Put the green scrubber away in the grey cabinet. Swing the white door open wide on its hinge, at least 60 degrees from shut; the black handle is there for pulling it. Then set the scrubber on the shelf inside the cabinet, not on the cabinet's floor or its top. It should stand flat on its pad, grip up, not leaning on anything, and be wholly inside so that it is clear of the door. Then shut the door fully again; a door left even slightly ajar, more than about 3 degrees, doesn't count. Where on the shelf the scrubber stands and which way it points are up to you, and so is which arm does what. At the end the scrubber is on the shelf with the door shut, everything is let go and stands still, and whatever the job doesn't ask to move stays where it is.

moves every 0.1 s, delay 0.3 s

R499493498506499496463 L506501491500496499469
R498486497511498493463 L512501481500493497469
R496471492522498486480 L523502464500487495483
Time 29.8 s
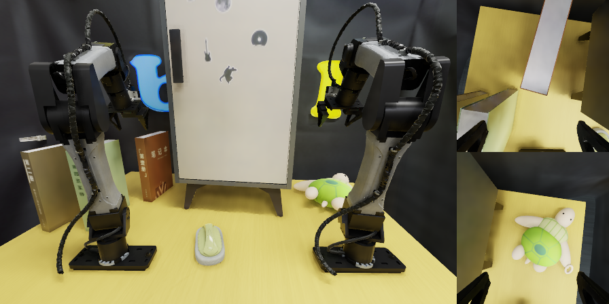C515 R592525426500585552600500501094 L415526426501588548600499500093

R494457489531497481500 L530500450502482492500
R495446487539498479500 L533503442502480490500
R499440489543500479500 L531506441502479487500
R501437491546502481500 L528511447500480486500
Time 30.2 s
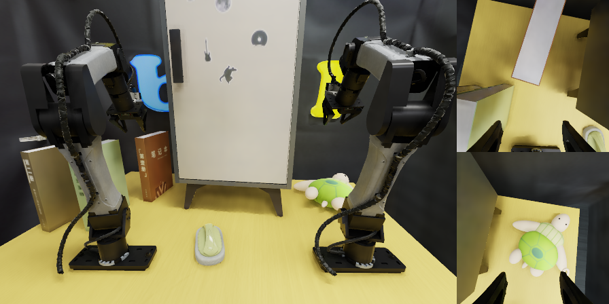C515 R590520424505576565599490503057 L422528419501588548600496506063

R501435492547503484500 L526515452498482484500
R500432489549505489500 L524519458495485485500
R500430486549505493500 L523521461493487485500
R499430482549504499500 L524523467490490489500
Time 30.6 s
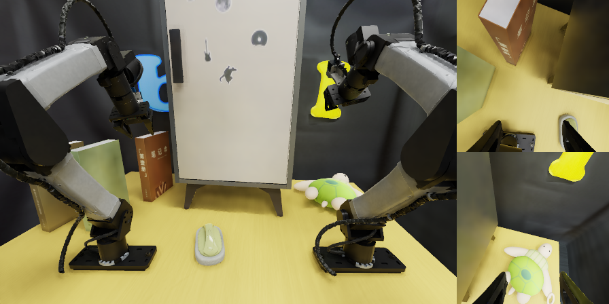C515 R587504416513538591596472498057 L435529400508585552597482514063

R500429477549503504500 L524524471489491491500
R497432474547500509500 L525525474490492496500
R495436471544497512500 L526527476490493500500
R493440469542494516500 L531530477493495505500
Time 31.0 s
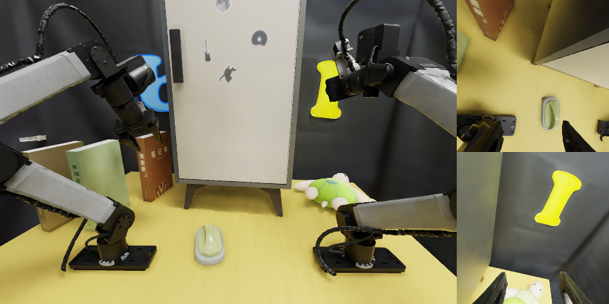C515 R584490412513495599595471486057 L447536388520588543595471514063

R493445466539491518500 L536533479496496510500
R490449462537486519500 L546538477504498514500
R490452459535483520500 L555540477511499515500
R485457455532478518500 L556543477519499513500
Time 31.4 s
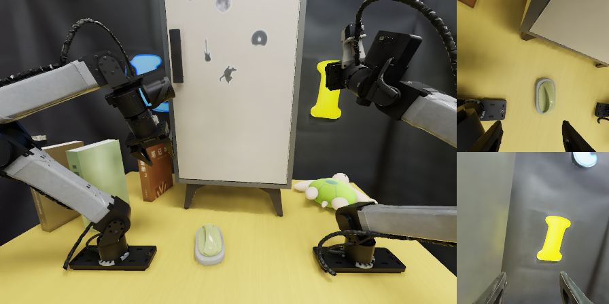C515 R578475406505459591599488490057 L458545378519593532597476510063

R481463454529474516500 L555543479525498510500
R479471460524476511500 L542536487528497505500
R479479468519480506500 L532527495528497501500
R479487479513487501500 L518515504525497499500
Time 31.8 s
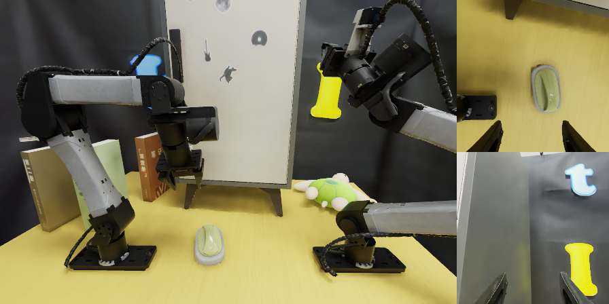C515 R570465396493436577599504512057 L476559368504592538600495501063

R477493487508490498500 L509508508521498500500
R481498494505495496500 L501501510515498500500
R487501498503499496500 L497497510511498501500
R491503500501501496500 L495495509508499502500
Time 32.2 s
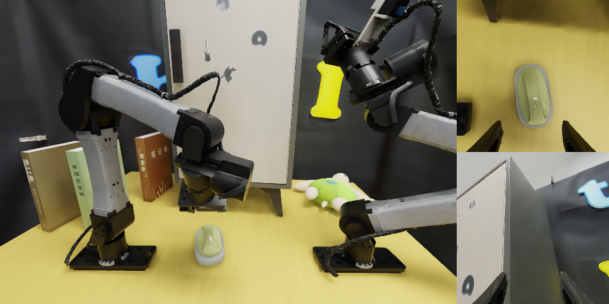C515 R564458386484421560592510537057 L487571363500581559600500500063

R491504501500500496500 L494496507507500503500
R490505502500500495500 L493496507506500504500
R489505503499500495500 L493497506506501504500
R490505503499500495500 L493497506505501504500
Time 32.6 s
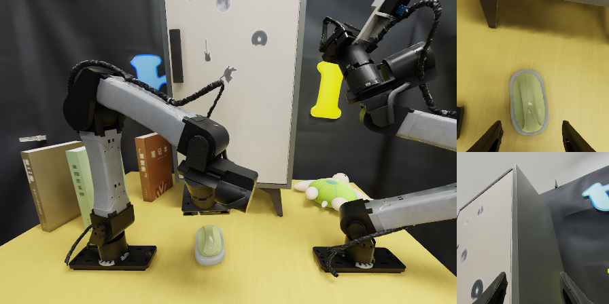C515 R564457385484420557592510539057 L488571364501578562600498502063

R491504503499500496500 L493498504504501504500
R493503502499500497500 L494499503503500503500
R496502502 L496500501
R498501501 L498500501
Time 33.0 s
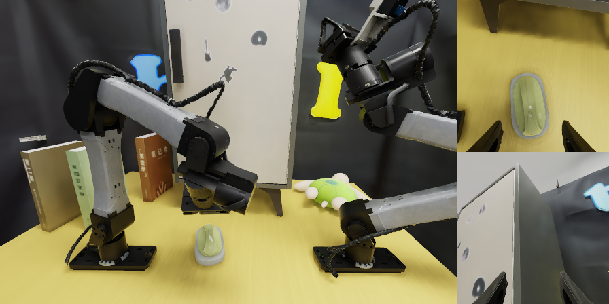C515 R563457385483420557592508539057 L488570365500576565600498501063

hold
hold
R502499499
R502499499
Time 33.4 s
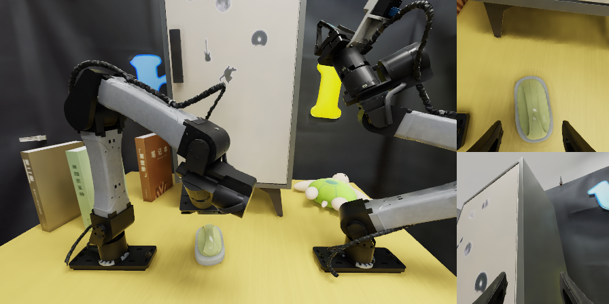C515 R561458386480421558592505539057 L486570366499574567600501501063

R502499499
R502499499
R502499499
R502499500
R502499500
R502499500
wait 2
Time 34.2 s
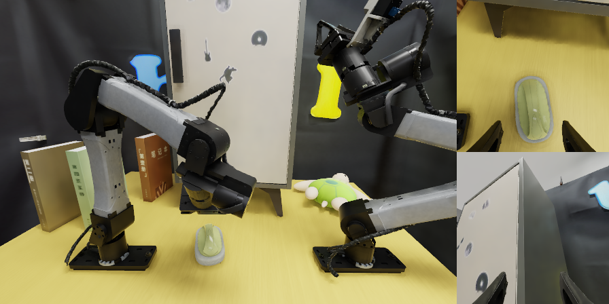C515 R561458385480421558592505539057 L486570366499574567600501501063

hold
L501510501503501500500
L502520503506502500500
L503534508510503499500
L508543510513504497500
L511540510510503495500
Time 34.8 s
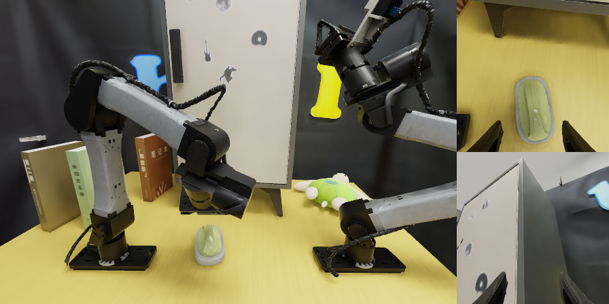C515 R561458385480421558592506539057 L486571366498573568600502501063

L514534509505502493500
L515523506502501492500
L513517505500501493500
L511513505501501496500
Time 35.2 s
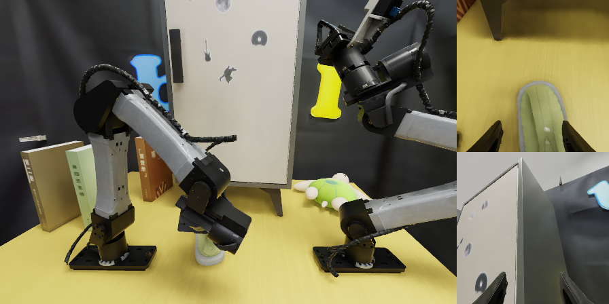C515 R561458385481421558592506539057 L484584370496565576600507499063

L508511505501502497500
L507508503501502498460
L505505502501501499460
L505502502501501499460
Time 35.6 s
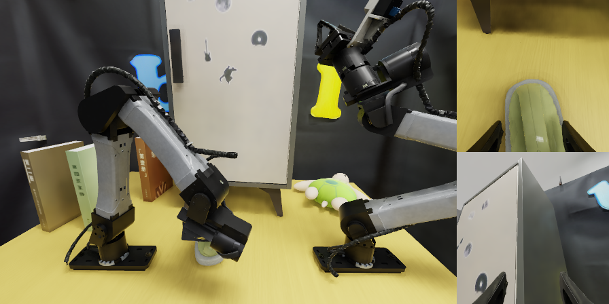C515 R561458385481421558592506539057 L486590371500565576600502498063

L504501502501501500476
L504501502500501500481
L503501502500501500481
L503501501500500500481
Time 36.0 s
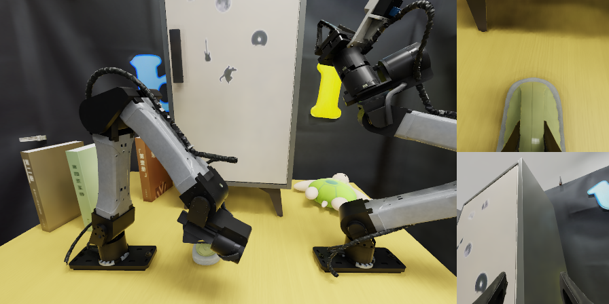C515 R561458385481421558592506539057 L486591371502565576600500498020

L502500500
hold
hold
hold
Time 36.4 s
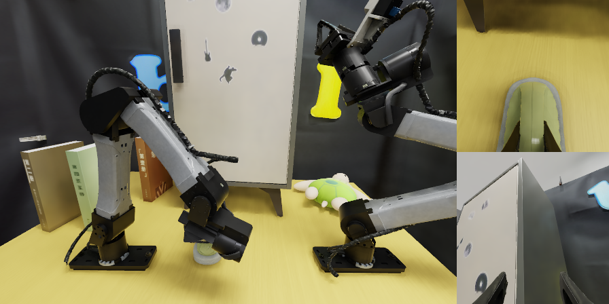C515 R561458385481421558592506539057 L487591372502565576600501497020

L501489500500500500490
L501478500501500499490
L491461503492498498490
L480446507483496497490
R488499495502495498500 L463434512475494495490
R476498491503491497500 L451433513472495495490
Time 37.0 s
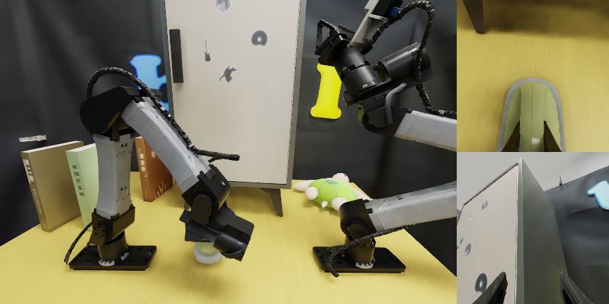C515 R561458385481421558592506539057 L488589372502565576600500497020

R449499486503485493500 L437440511473497496490
R429501483502483490500 L430446509474499496490
R415506486497487487500 L429450507479500495490
R414510491492493486500 L431452505483501493490
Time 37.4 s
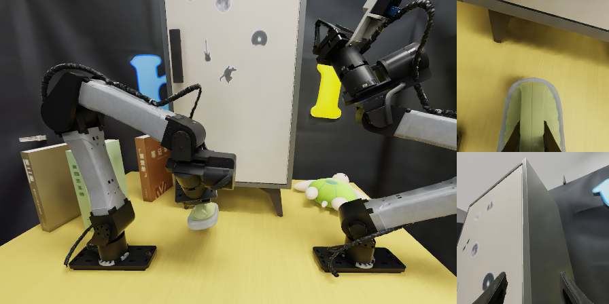C515 R555458383474421555588504547057 L477566379506581559599486509020

R418513498487500486500 L441459503489504495490
R423515503484505487500 L450464503494505496490
R427519507481510488500 L462467503498508499490
R428522510479514489500 L471468505502510500490
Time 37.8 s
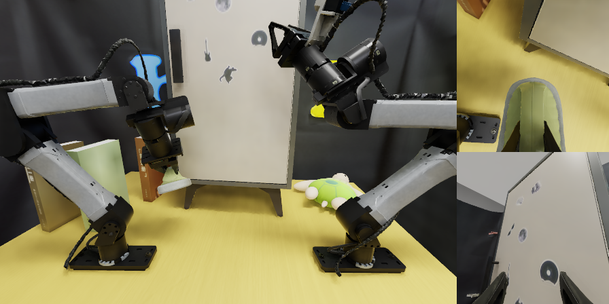C515 R522462379450432553579490561057 L455549385511588547595477522020

R428527512477518490500 L477467507505512502490
R432528514476521491500 L480466509508513502490
R443526515476522495500 L484464511510515503490
R452526515477522497500 L486464514512516505490
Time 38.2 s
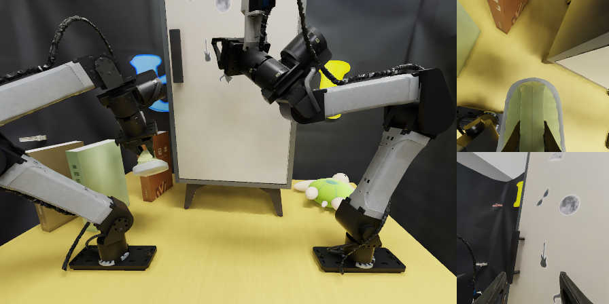C515 R491470380446452570583486554057 L440539389507588547594479526020

R470520514480520500500 L490463518513518507490
R483514513482517502500 L492463522514520508490
R495509510487513502500 L494462525515521509490
R500505508490510503500 L494461527517521509490
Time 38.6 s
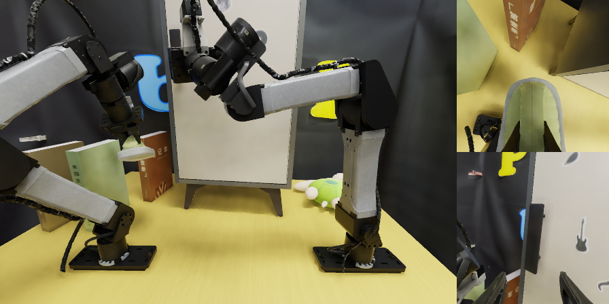C515 R472477383459470586591490540057 L432530392502585552596483523020

R501505505494506502500 L498462525517522508490
R499505502496503501500 L499464524517520508490
R499505500 L504469520516518506490
R498503500 L506473517515516505490
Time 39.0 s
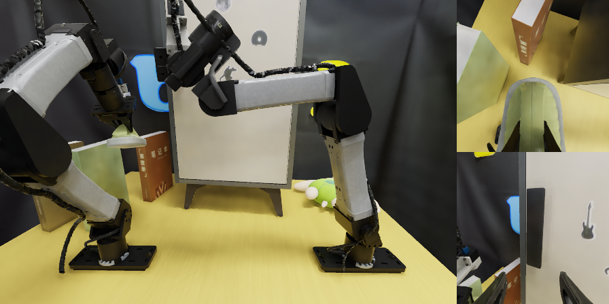C515 R469478386473482594596498527057 L424522398498582557599494513020

R498502500 L507477513514512502490
R497501500 L507479511513509500490
R497501499 L508481510512507499490
R498501499 L509481510512506499490
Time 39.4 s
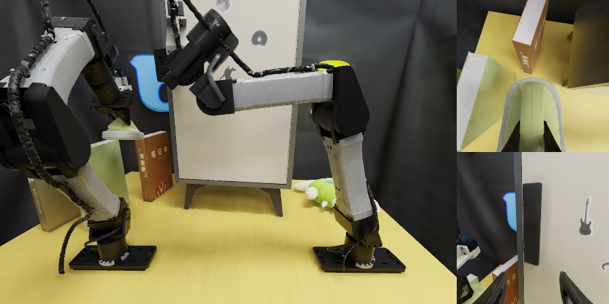C515 R469479386474484595597498526057 L423518400499580560600500502020

R498501499 L509481510511505499490
L508481510511504498490
L506483508510503498490
L505489506508502499490
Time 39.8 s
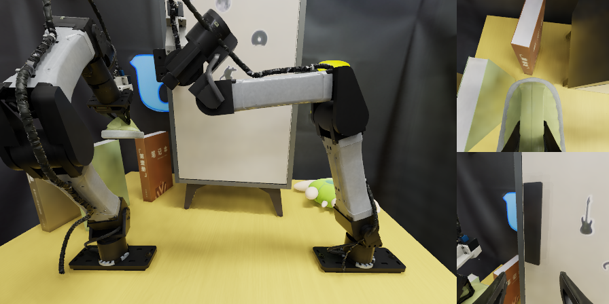C515 R469480386474484595597498526057 L423517401500579562600501499020

L503493503505501499490
L501497501
hold
L499502500
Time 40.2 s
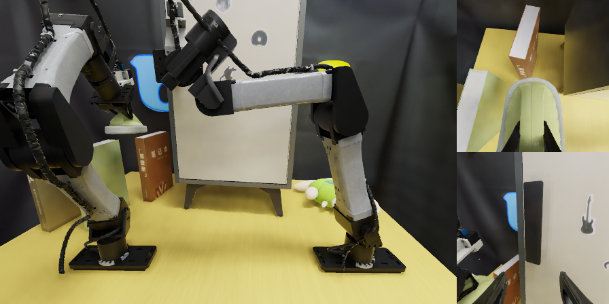C515 R468480386474484595597498526057 L424513403503573569600500496020

L499502499
L499503499
L500502499
L500503499
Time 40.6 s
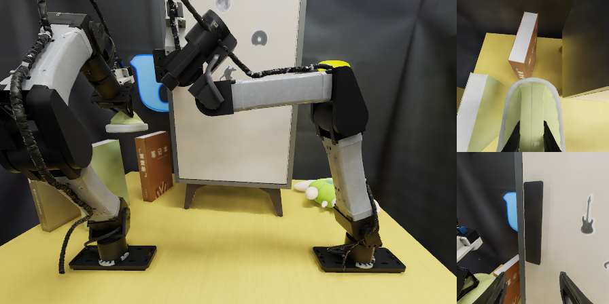C515 R468480386474484595597498526057 L424513403503572569600500495020

L500502499
L499503499
L499502499
L500502499
L500502499
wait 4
R498499510500503500500
R495497519500506500500
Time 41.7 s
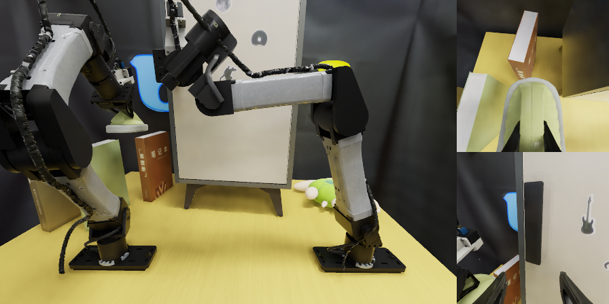C515 R468480386474484595596498526057 L424513403504572569600500495020

R493495530500511500500
R493495538500514499500
R495497537500511498500
R498498533499507497500
R500497526499503497500
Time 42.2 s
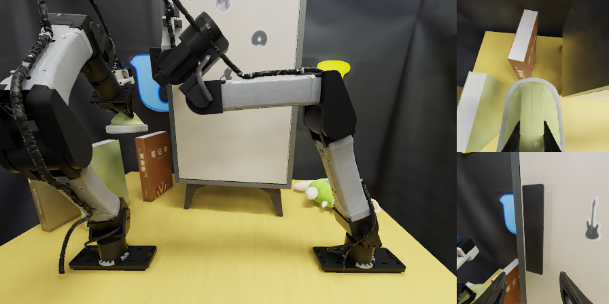C515 R465478393482482597598501519057 L424513403504573569600499495020

R499495521
R498496516
R497498513
R498498511
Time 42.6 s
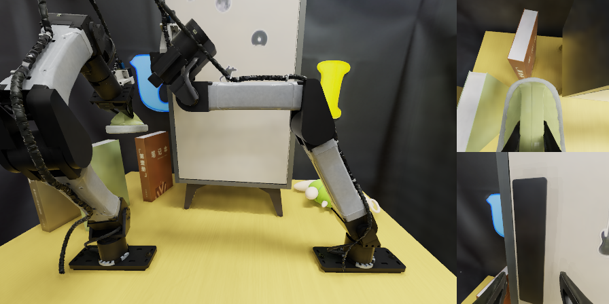C515 R464477403488483598599500512057 L424513403504573569600499495020

R499498510
R500498508500500499460
R500499505500500500460
R501499503500500500462
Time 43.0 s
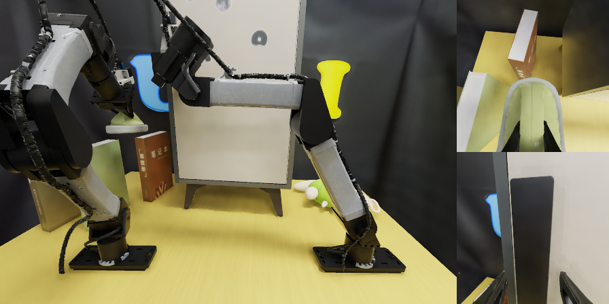C515 R463477406487483598599499513057 L424513403504573569600499495020

R502500503499501500471
R502499503499501500471
R502499503499501500471
R501499491500497499490
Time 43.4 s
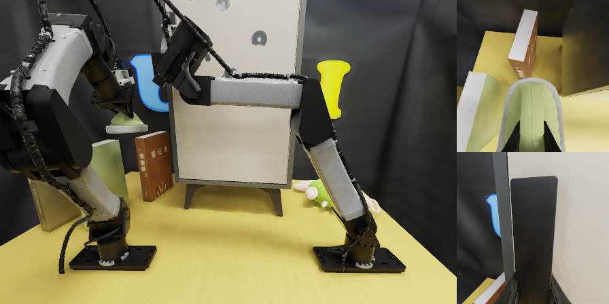C515 R463476407487482598599499513030 L424513403504573569600499495020

R500499480500493499490
R500500459500485499490
R502500442500479499490
R508500423499473499490
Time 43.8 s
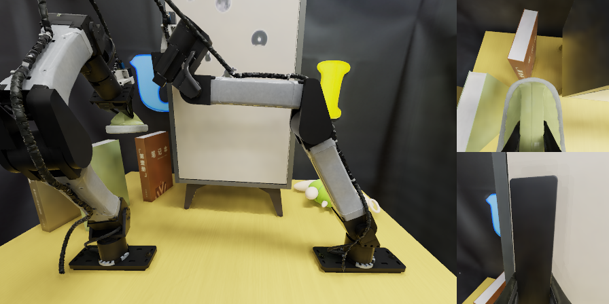C515 R463476407486483597599499514030 L424513403504573569600499495020

R513500414499471499490
R522499411499469499490
R529499412500469499490
R537499414500468498490
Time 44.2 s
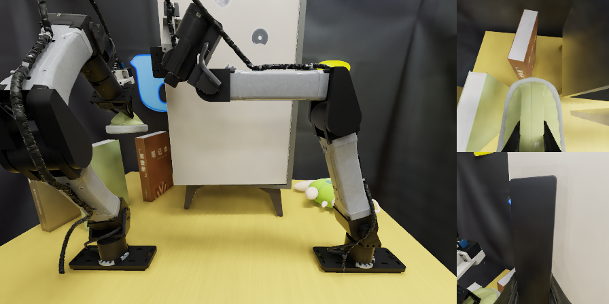C515 R464476390465482592594499535030 L424513403504573569600499495020

R543499416500468498490
R551498421501468499490
R556498425501468499490
R561498432502468500490
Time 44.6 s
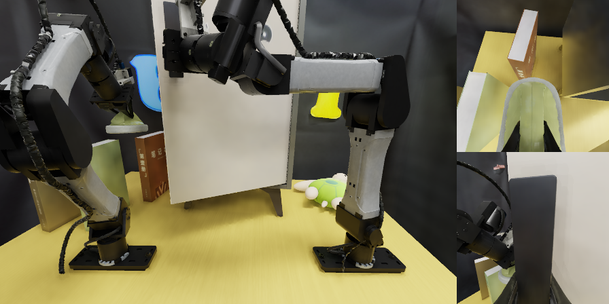C515 R474476360433484573574500568030 L424513403504573569600499495020

R564497438502469500490
R559497450502473500490
R553497459502476500490
R540496471502483501490
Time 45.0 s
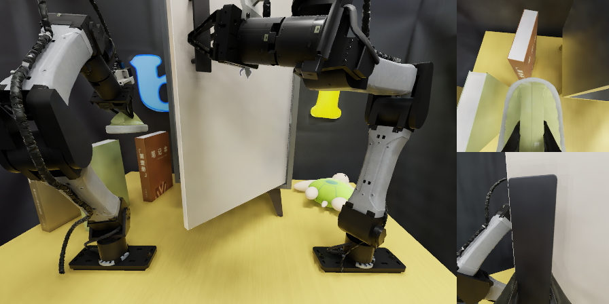C515 R492476338412484546546500589030 L424513403504573569600499495020

R530496479502487502490
R517496486502492502490
R509496490502495502490
R505495492502496502490
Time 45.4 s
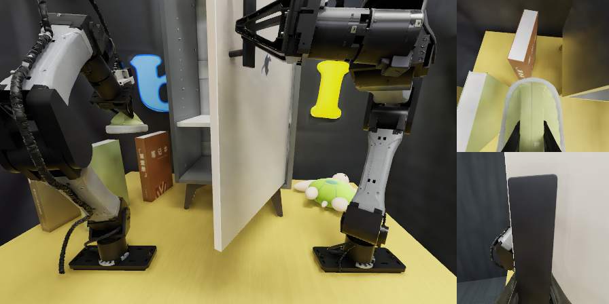C515 R507476329405485527527500596030 L424513403504573569600499495020

R504495493502497502490
R504495493502497502490
R504495493502497502490
R505495493502497502490
R504495493502497502490
R504495493502497502490 L508507493498505501490
R505495493502497502490 L516515485495509502490
R504495493502497502490 L528525472492518503490
R504495493502497502490 L536532463489525504490
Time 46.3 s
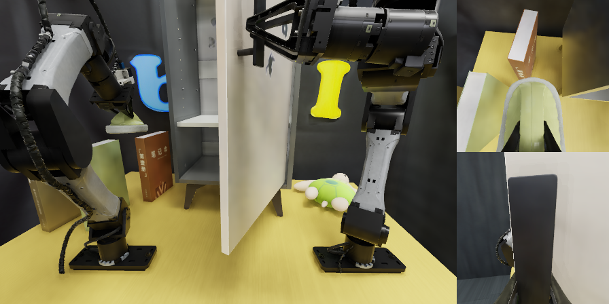C515 R508476328404485525526500597030 L425514403504573568600499495020

R504495493502497502490 L540528462490530503490
R504495493502497502490 L542520465491532502490
R504495493502497502490 L546499475497532498490
R505495493502497502490 L551483483500532496490
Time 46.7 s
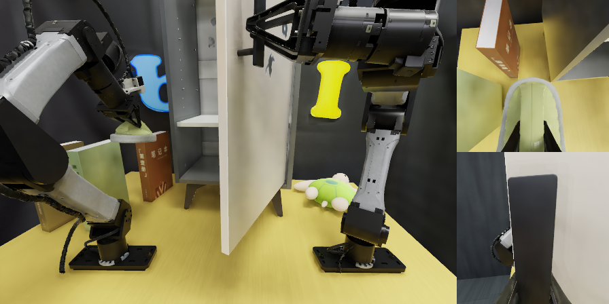C515 R508476328404485525526500597030 L435521395517577561596501472020

R504495493502497502490 L557463498506526493490
R504495493502497502490 L564448511509521492490
R504495493502497502490 L570443525512511491490
R504495493502497502490 L572441533514504489490
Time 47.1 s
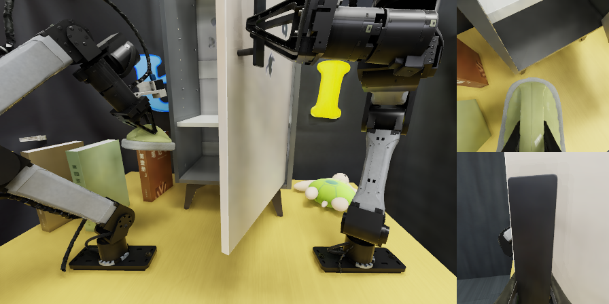C515 R508476328404485525526500597030 L453520385544578544572499431020

R504495493502497502490 L572448543514494490490
R504495493502497502490 L570452550514487490490
R504495493502497502490 L561467565511478491490
R504495493502497502490 L553482577508472493490
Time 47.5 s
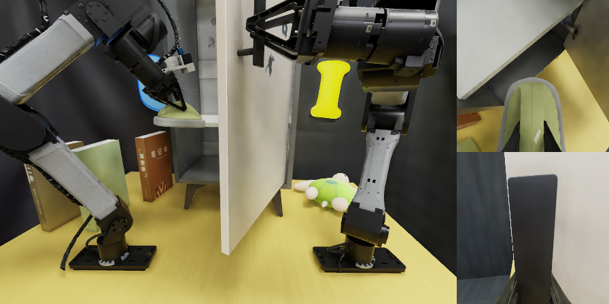C515 R508476328404485525526500597030 L475504393555571545561502421020

R504495493502497502490 L536497581504470494490
R504495493502497502490 L525503583502470493490
R504495493502497502490 L516507571501475493490
R504495493502497502490 L514507559501480493490
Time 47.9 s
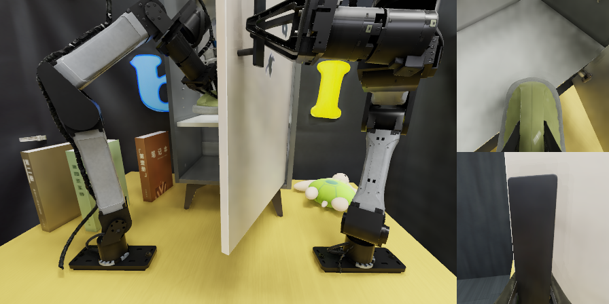C515 R508476328404485525526500597030 L495500413545567559576506435020

R504495493502497502490 L513506539501488494490
R504495493502497502490 L511506527501493495490
R504495493502497502490 L508504516502496496490
R504495493502497502490 L507504511502498497490
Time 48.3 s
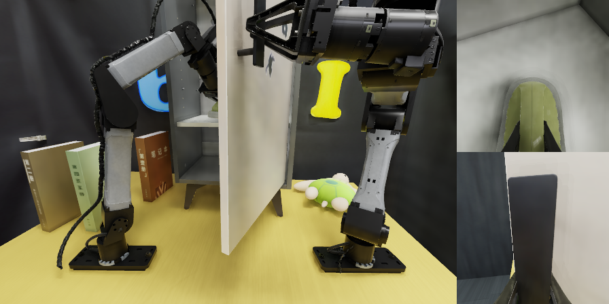C515 R508476328404485525526500597030 L499507433532568566588503453020

R504495493502497502490 L506505507501498498490
R504495493502497502490 L503505504
R504495493502497502490 L500505501
R504495493502497502490 L499505501
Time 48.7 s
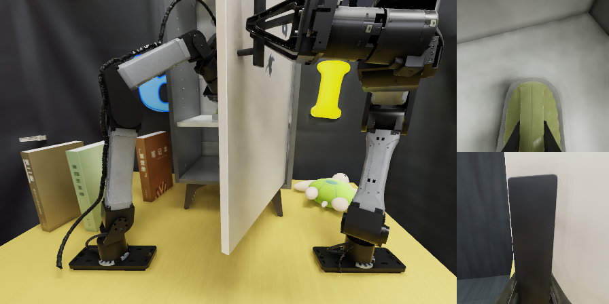C515 R508476328404485525526500597030 L502508437533566567590501455020

R504495493502497502490 L498504500499499501536
R504495493502497502490 L498504500499499501536
R504495493502497502490 L498504500499499501529
R504495493502497502490 L498503500
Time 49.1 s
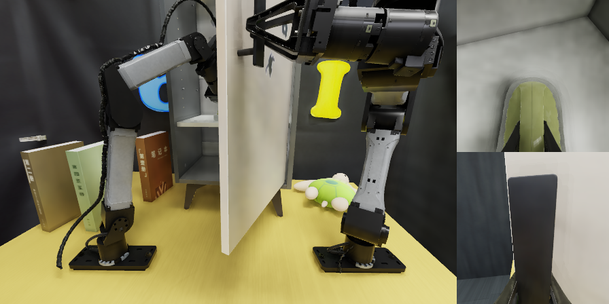C515 R508476328404485525526500597030 L502508437533565568590500456026

R504495493502497502490
R504495493502497502490
R504495493502497502490
R504495493502497502490 L495493492
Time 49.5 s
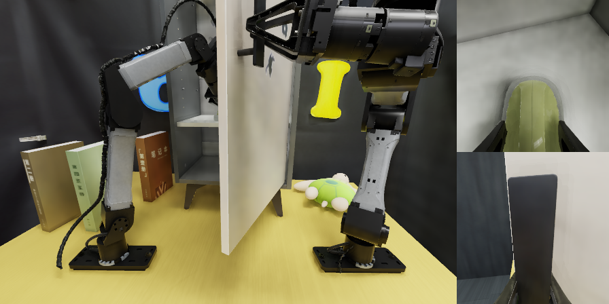C515 R508476328404485525526500597030 L502509437533566568590501456055

R504495493502497502490 L492486485
R504495493502497502490 L485476471502500499500
R504495493502497502490 L479467460504500498500
R504495493502497502490 L478469454505501497500
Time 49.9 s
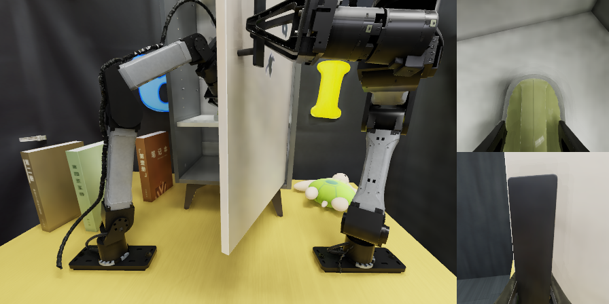C515 R508476328404485525526500597030 L501510437532567567590501457055

R504495493502497502490 L477473456506500497500
R504495493502497502490 L481483468505498498500
R504495493502497502490 L487493479503498500500
R504495493502497502490 L495500491
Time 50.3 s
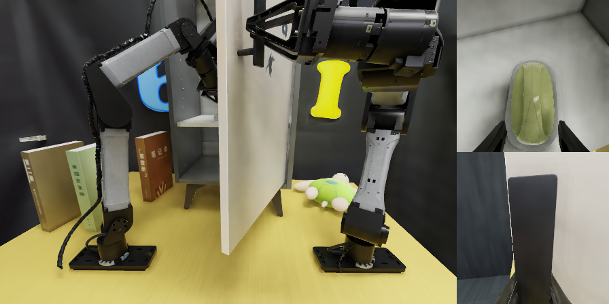C515 R508476328404485525526500597030 L496502426534565568590500456055

R504495493502497502490 L499504497
R504495493502497502490 L500502498
R504495493502497502490 L501501498
R504495493502497502490 L502501498
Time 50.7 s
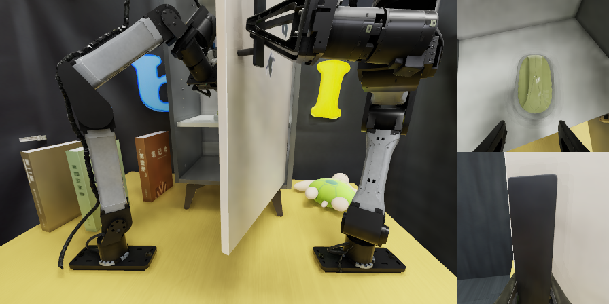C515 R508476328404485525526500597030 L492499419534562571590500457055

R504495493502497502490 L502501498
R504495493502497502490 L501500498
R504495493502497502490
R504495493502497502490
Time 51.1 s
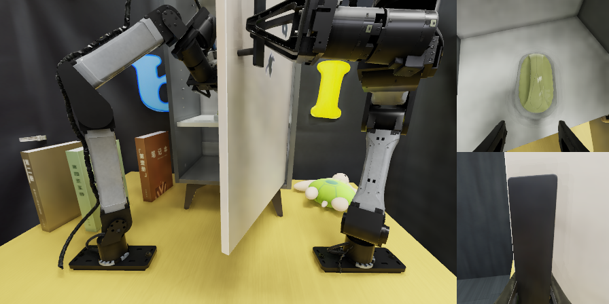C515 R508476328404485525526500597030 L492499419533562571590501457055

R504495493502497502490
R504495493502497502490 L497501486500505503500
R504495493502497502490 L494502473500511505500
R504495493502497502490 L476503455498519508500
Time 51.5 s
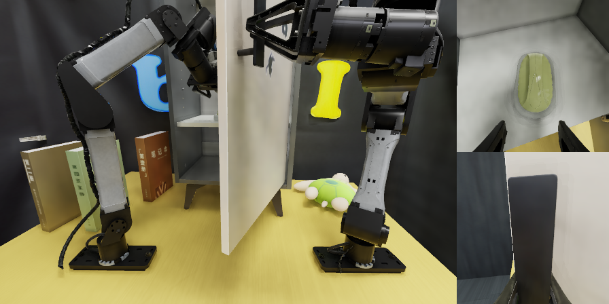C515 R508476328404485525526500597030 L492499419533562571590501457055

R504495493502497502490 L457503444498524509500
R495495498502500502490 L436504447497523508500
R487495502502504502490 L424507452496520506500
R472494513502510502490 L423512467496510505500
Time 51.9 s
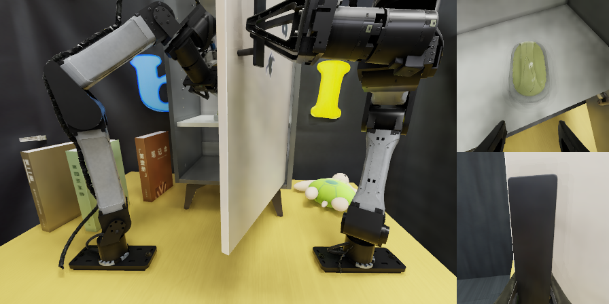C515 R508476328404485525526500597030 L489500410537564567585505448055

R461492523501515503490 L427517478496502505500
R452492535501520503490 L441521488496494505500
R449493541501523502490 L452522495495489504500
R448496546502524501490 L463522503494486503500
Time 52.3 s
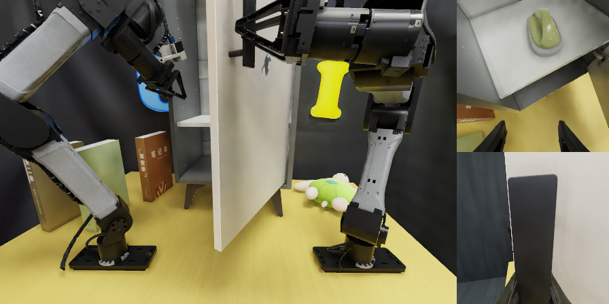C515 R500476332408485535536500593030 L457500396542564564581505442055

R450496551502524501490 L466519509494482501500
R456496556502524501490 L469517512495482498500
R460497560503525501490 L470516515495481497500
R466497564503525500490 L474512515497485496500
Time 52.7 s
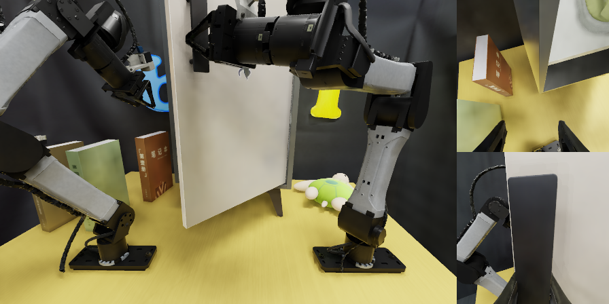C515 R482476349423485562563500578030 L438507397520569570594507466055

R470497568502526500490 L480508517499489495500
R477498570502526499490 L487504516501494495500
R482498572502526499490 L492501515502497496500
R490498565502523499490 L499498513502501497500
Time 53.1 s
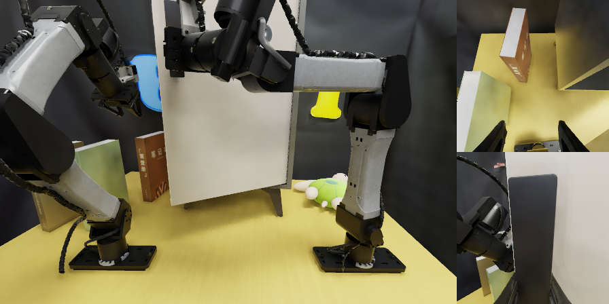C515 R469477371446485583584500555030 L426513399503574568600503493055

R495498560502521499490 L503497512502503498500
R499499546501517499490 L504497511502504499500
R501499536501514498490 L504497510502504499500
R502499525501510498490 L503497509502503499500
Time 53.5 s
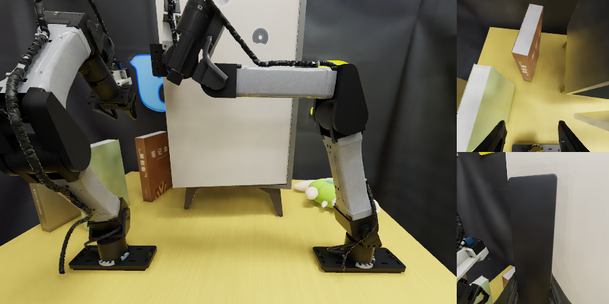C515 R463477395471484594596500529030 L423514401500574568600501499055

R502499517501507498490 L503498509501503499500
R502499513501505498490 L503498508501503499500
R502499512501505498490 L502499505
R502499508501504498490 L502498502
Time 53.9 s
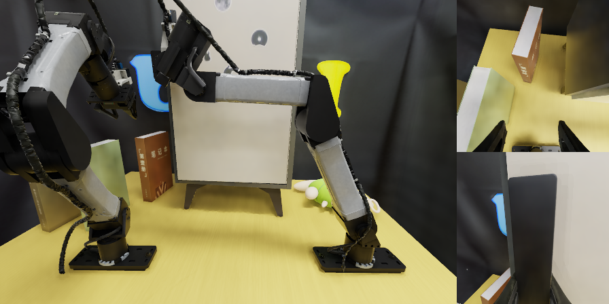C515 R463477405484484597599500516030 L424514402501573568600501498055

R502499505501502498490 L501498500
R502499505501502498527
R501499505501502498527
R501500505501502498524
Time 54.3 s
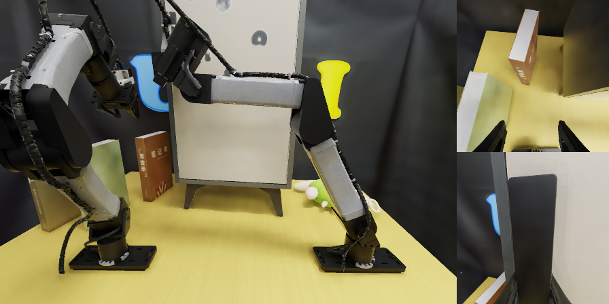C515 R463477407486484598599500514030 L424514404503573568600500496055

hold
R499501498
hold
R501503490500498500500
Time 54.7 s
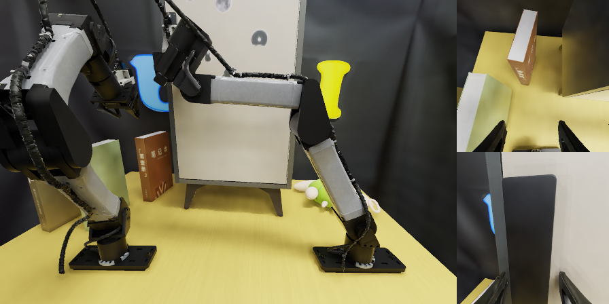C515 R464476409488483598599498512056 L425513404504573568600500495055

R503505481499496500500
R508508466499493500500
R516502451499491502500
R525491446500490506500
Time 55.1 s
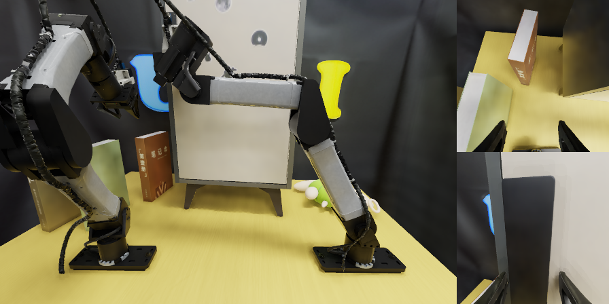C515 R463477409488483598599497512056 L424513404503573568600500495055

R531485450499491508500
R529487464499495508500
R525492476498497506500
R519494488498500504500
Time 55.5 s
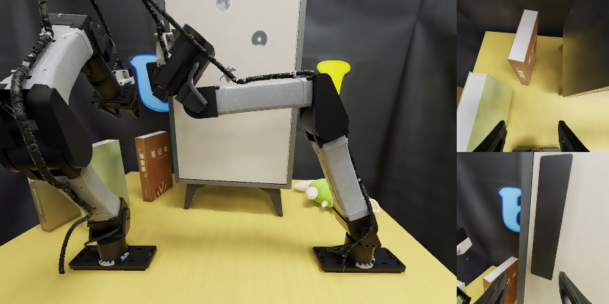C515 R463483394477483596597492522056 L424513404503573568600500495055

R515496495498501502500
R514494498498501502500
R513494498498501502500
R512495498498501502500
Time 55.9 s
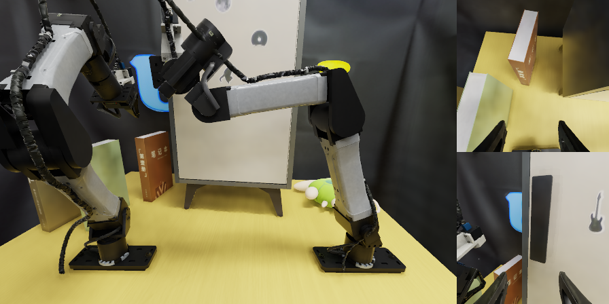C515 R466482387473482595596496527056 L424513403503573569600500495055

R512495498
R510495498
R508495499
R505497499
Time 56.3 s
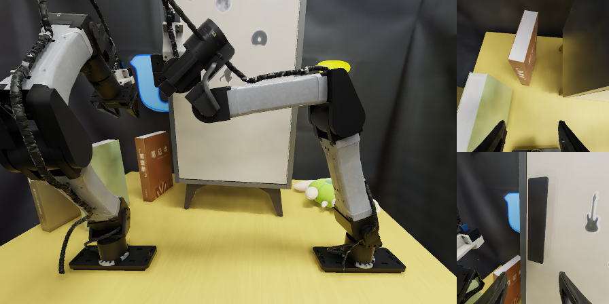C515 R467482386474482595597497526056 L424513403503573569600500495055

hold
R498503499
R497503500
R497502500
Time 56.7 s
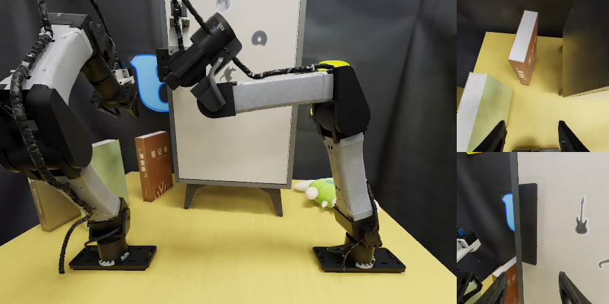C515 R470479386475483595597500526056 L424513403503573569600500495055

R497502500
R497502500
R497502500
R498502500
R497502500
R498502500
R498502500
R498502500
R498501500
R498501500
R498501500
R498501500
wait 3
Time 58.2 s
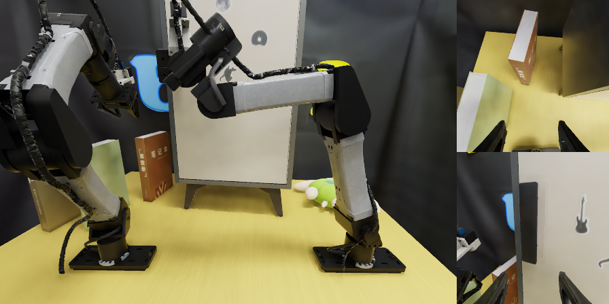C515 R470480386475483595597499526056 L424513403503573569600500495055

hold
hold
hold
hold
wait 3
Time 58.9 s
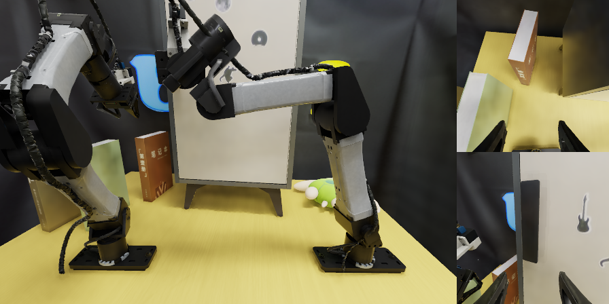C515 R470480386475483595597498526056 L424513403503573569600500495055

done
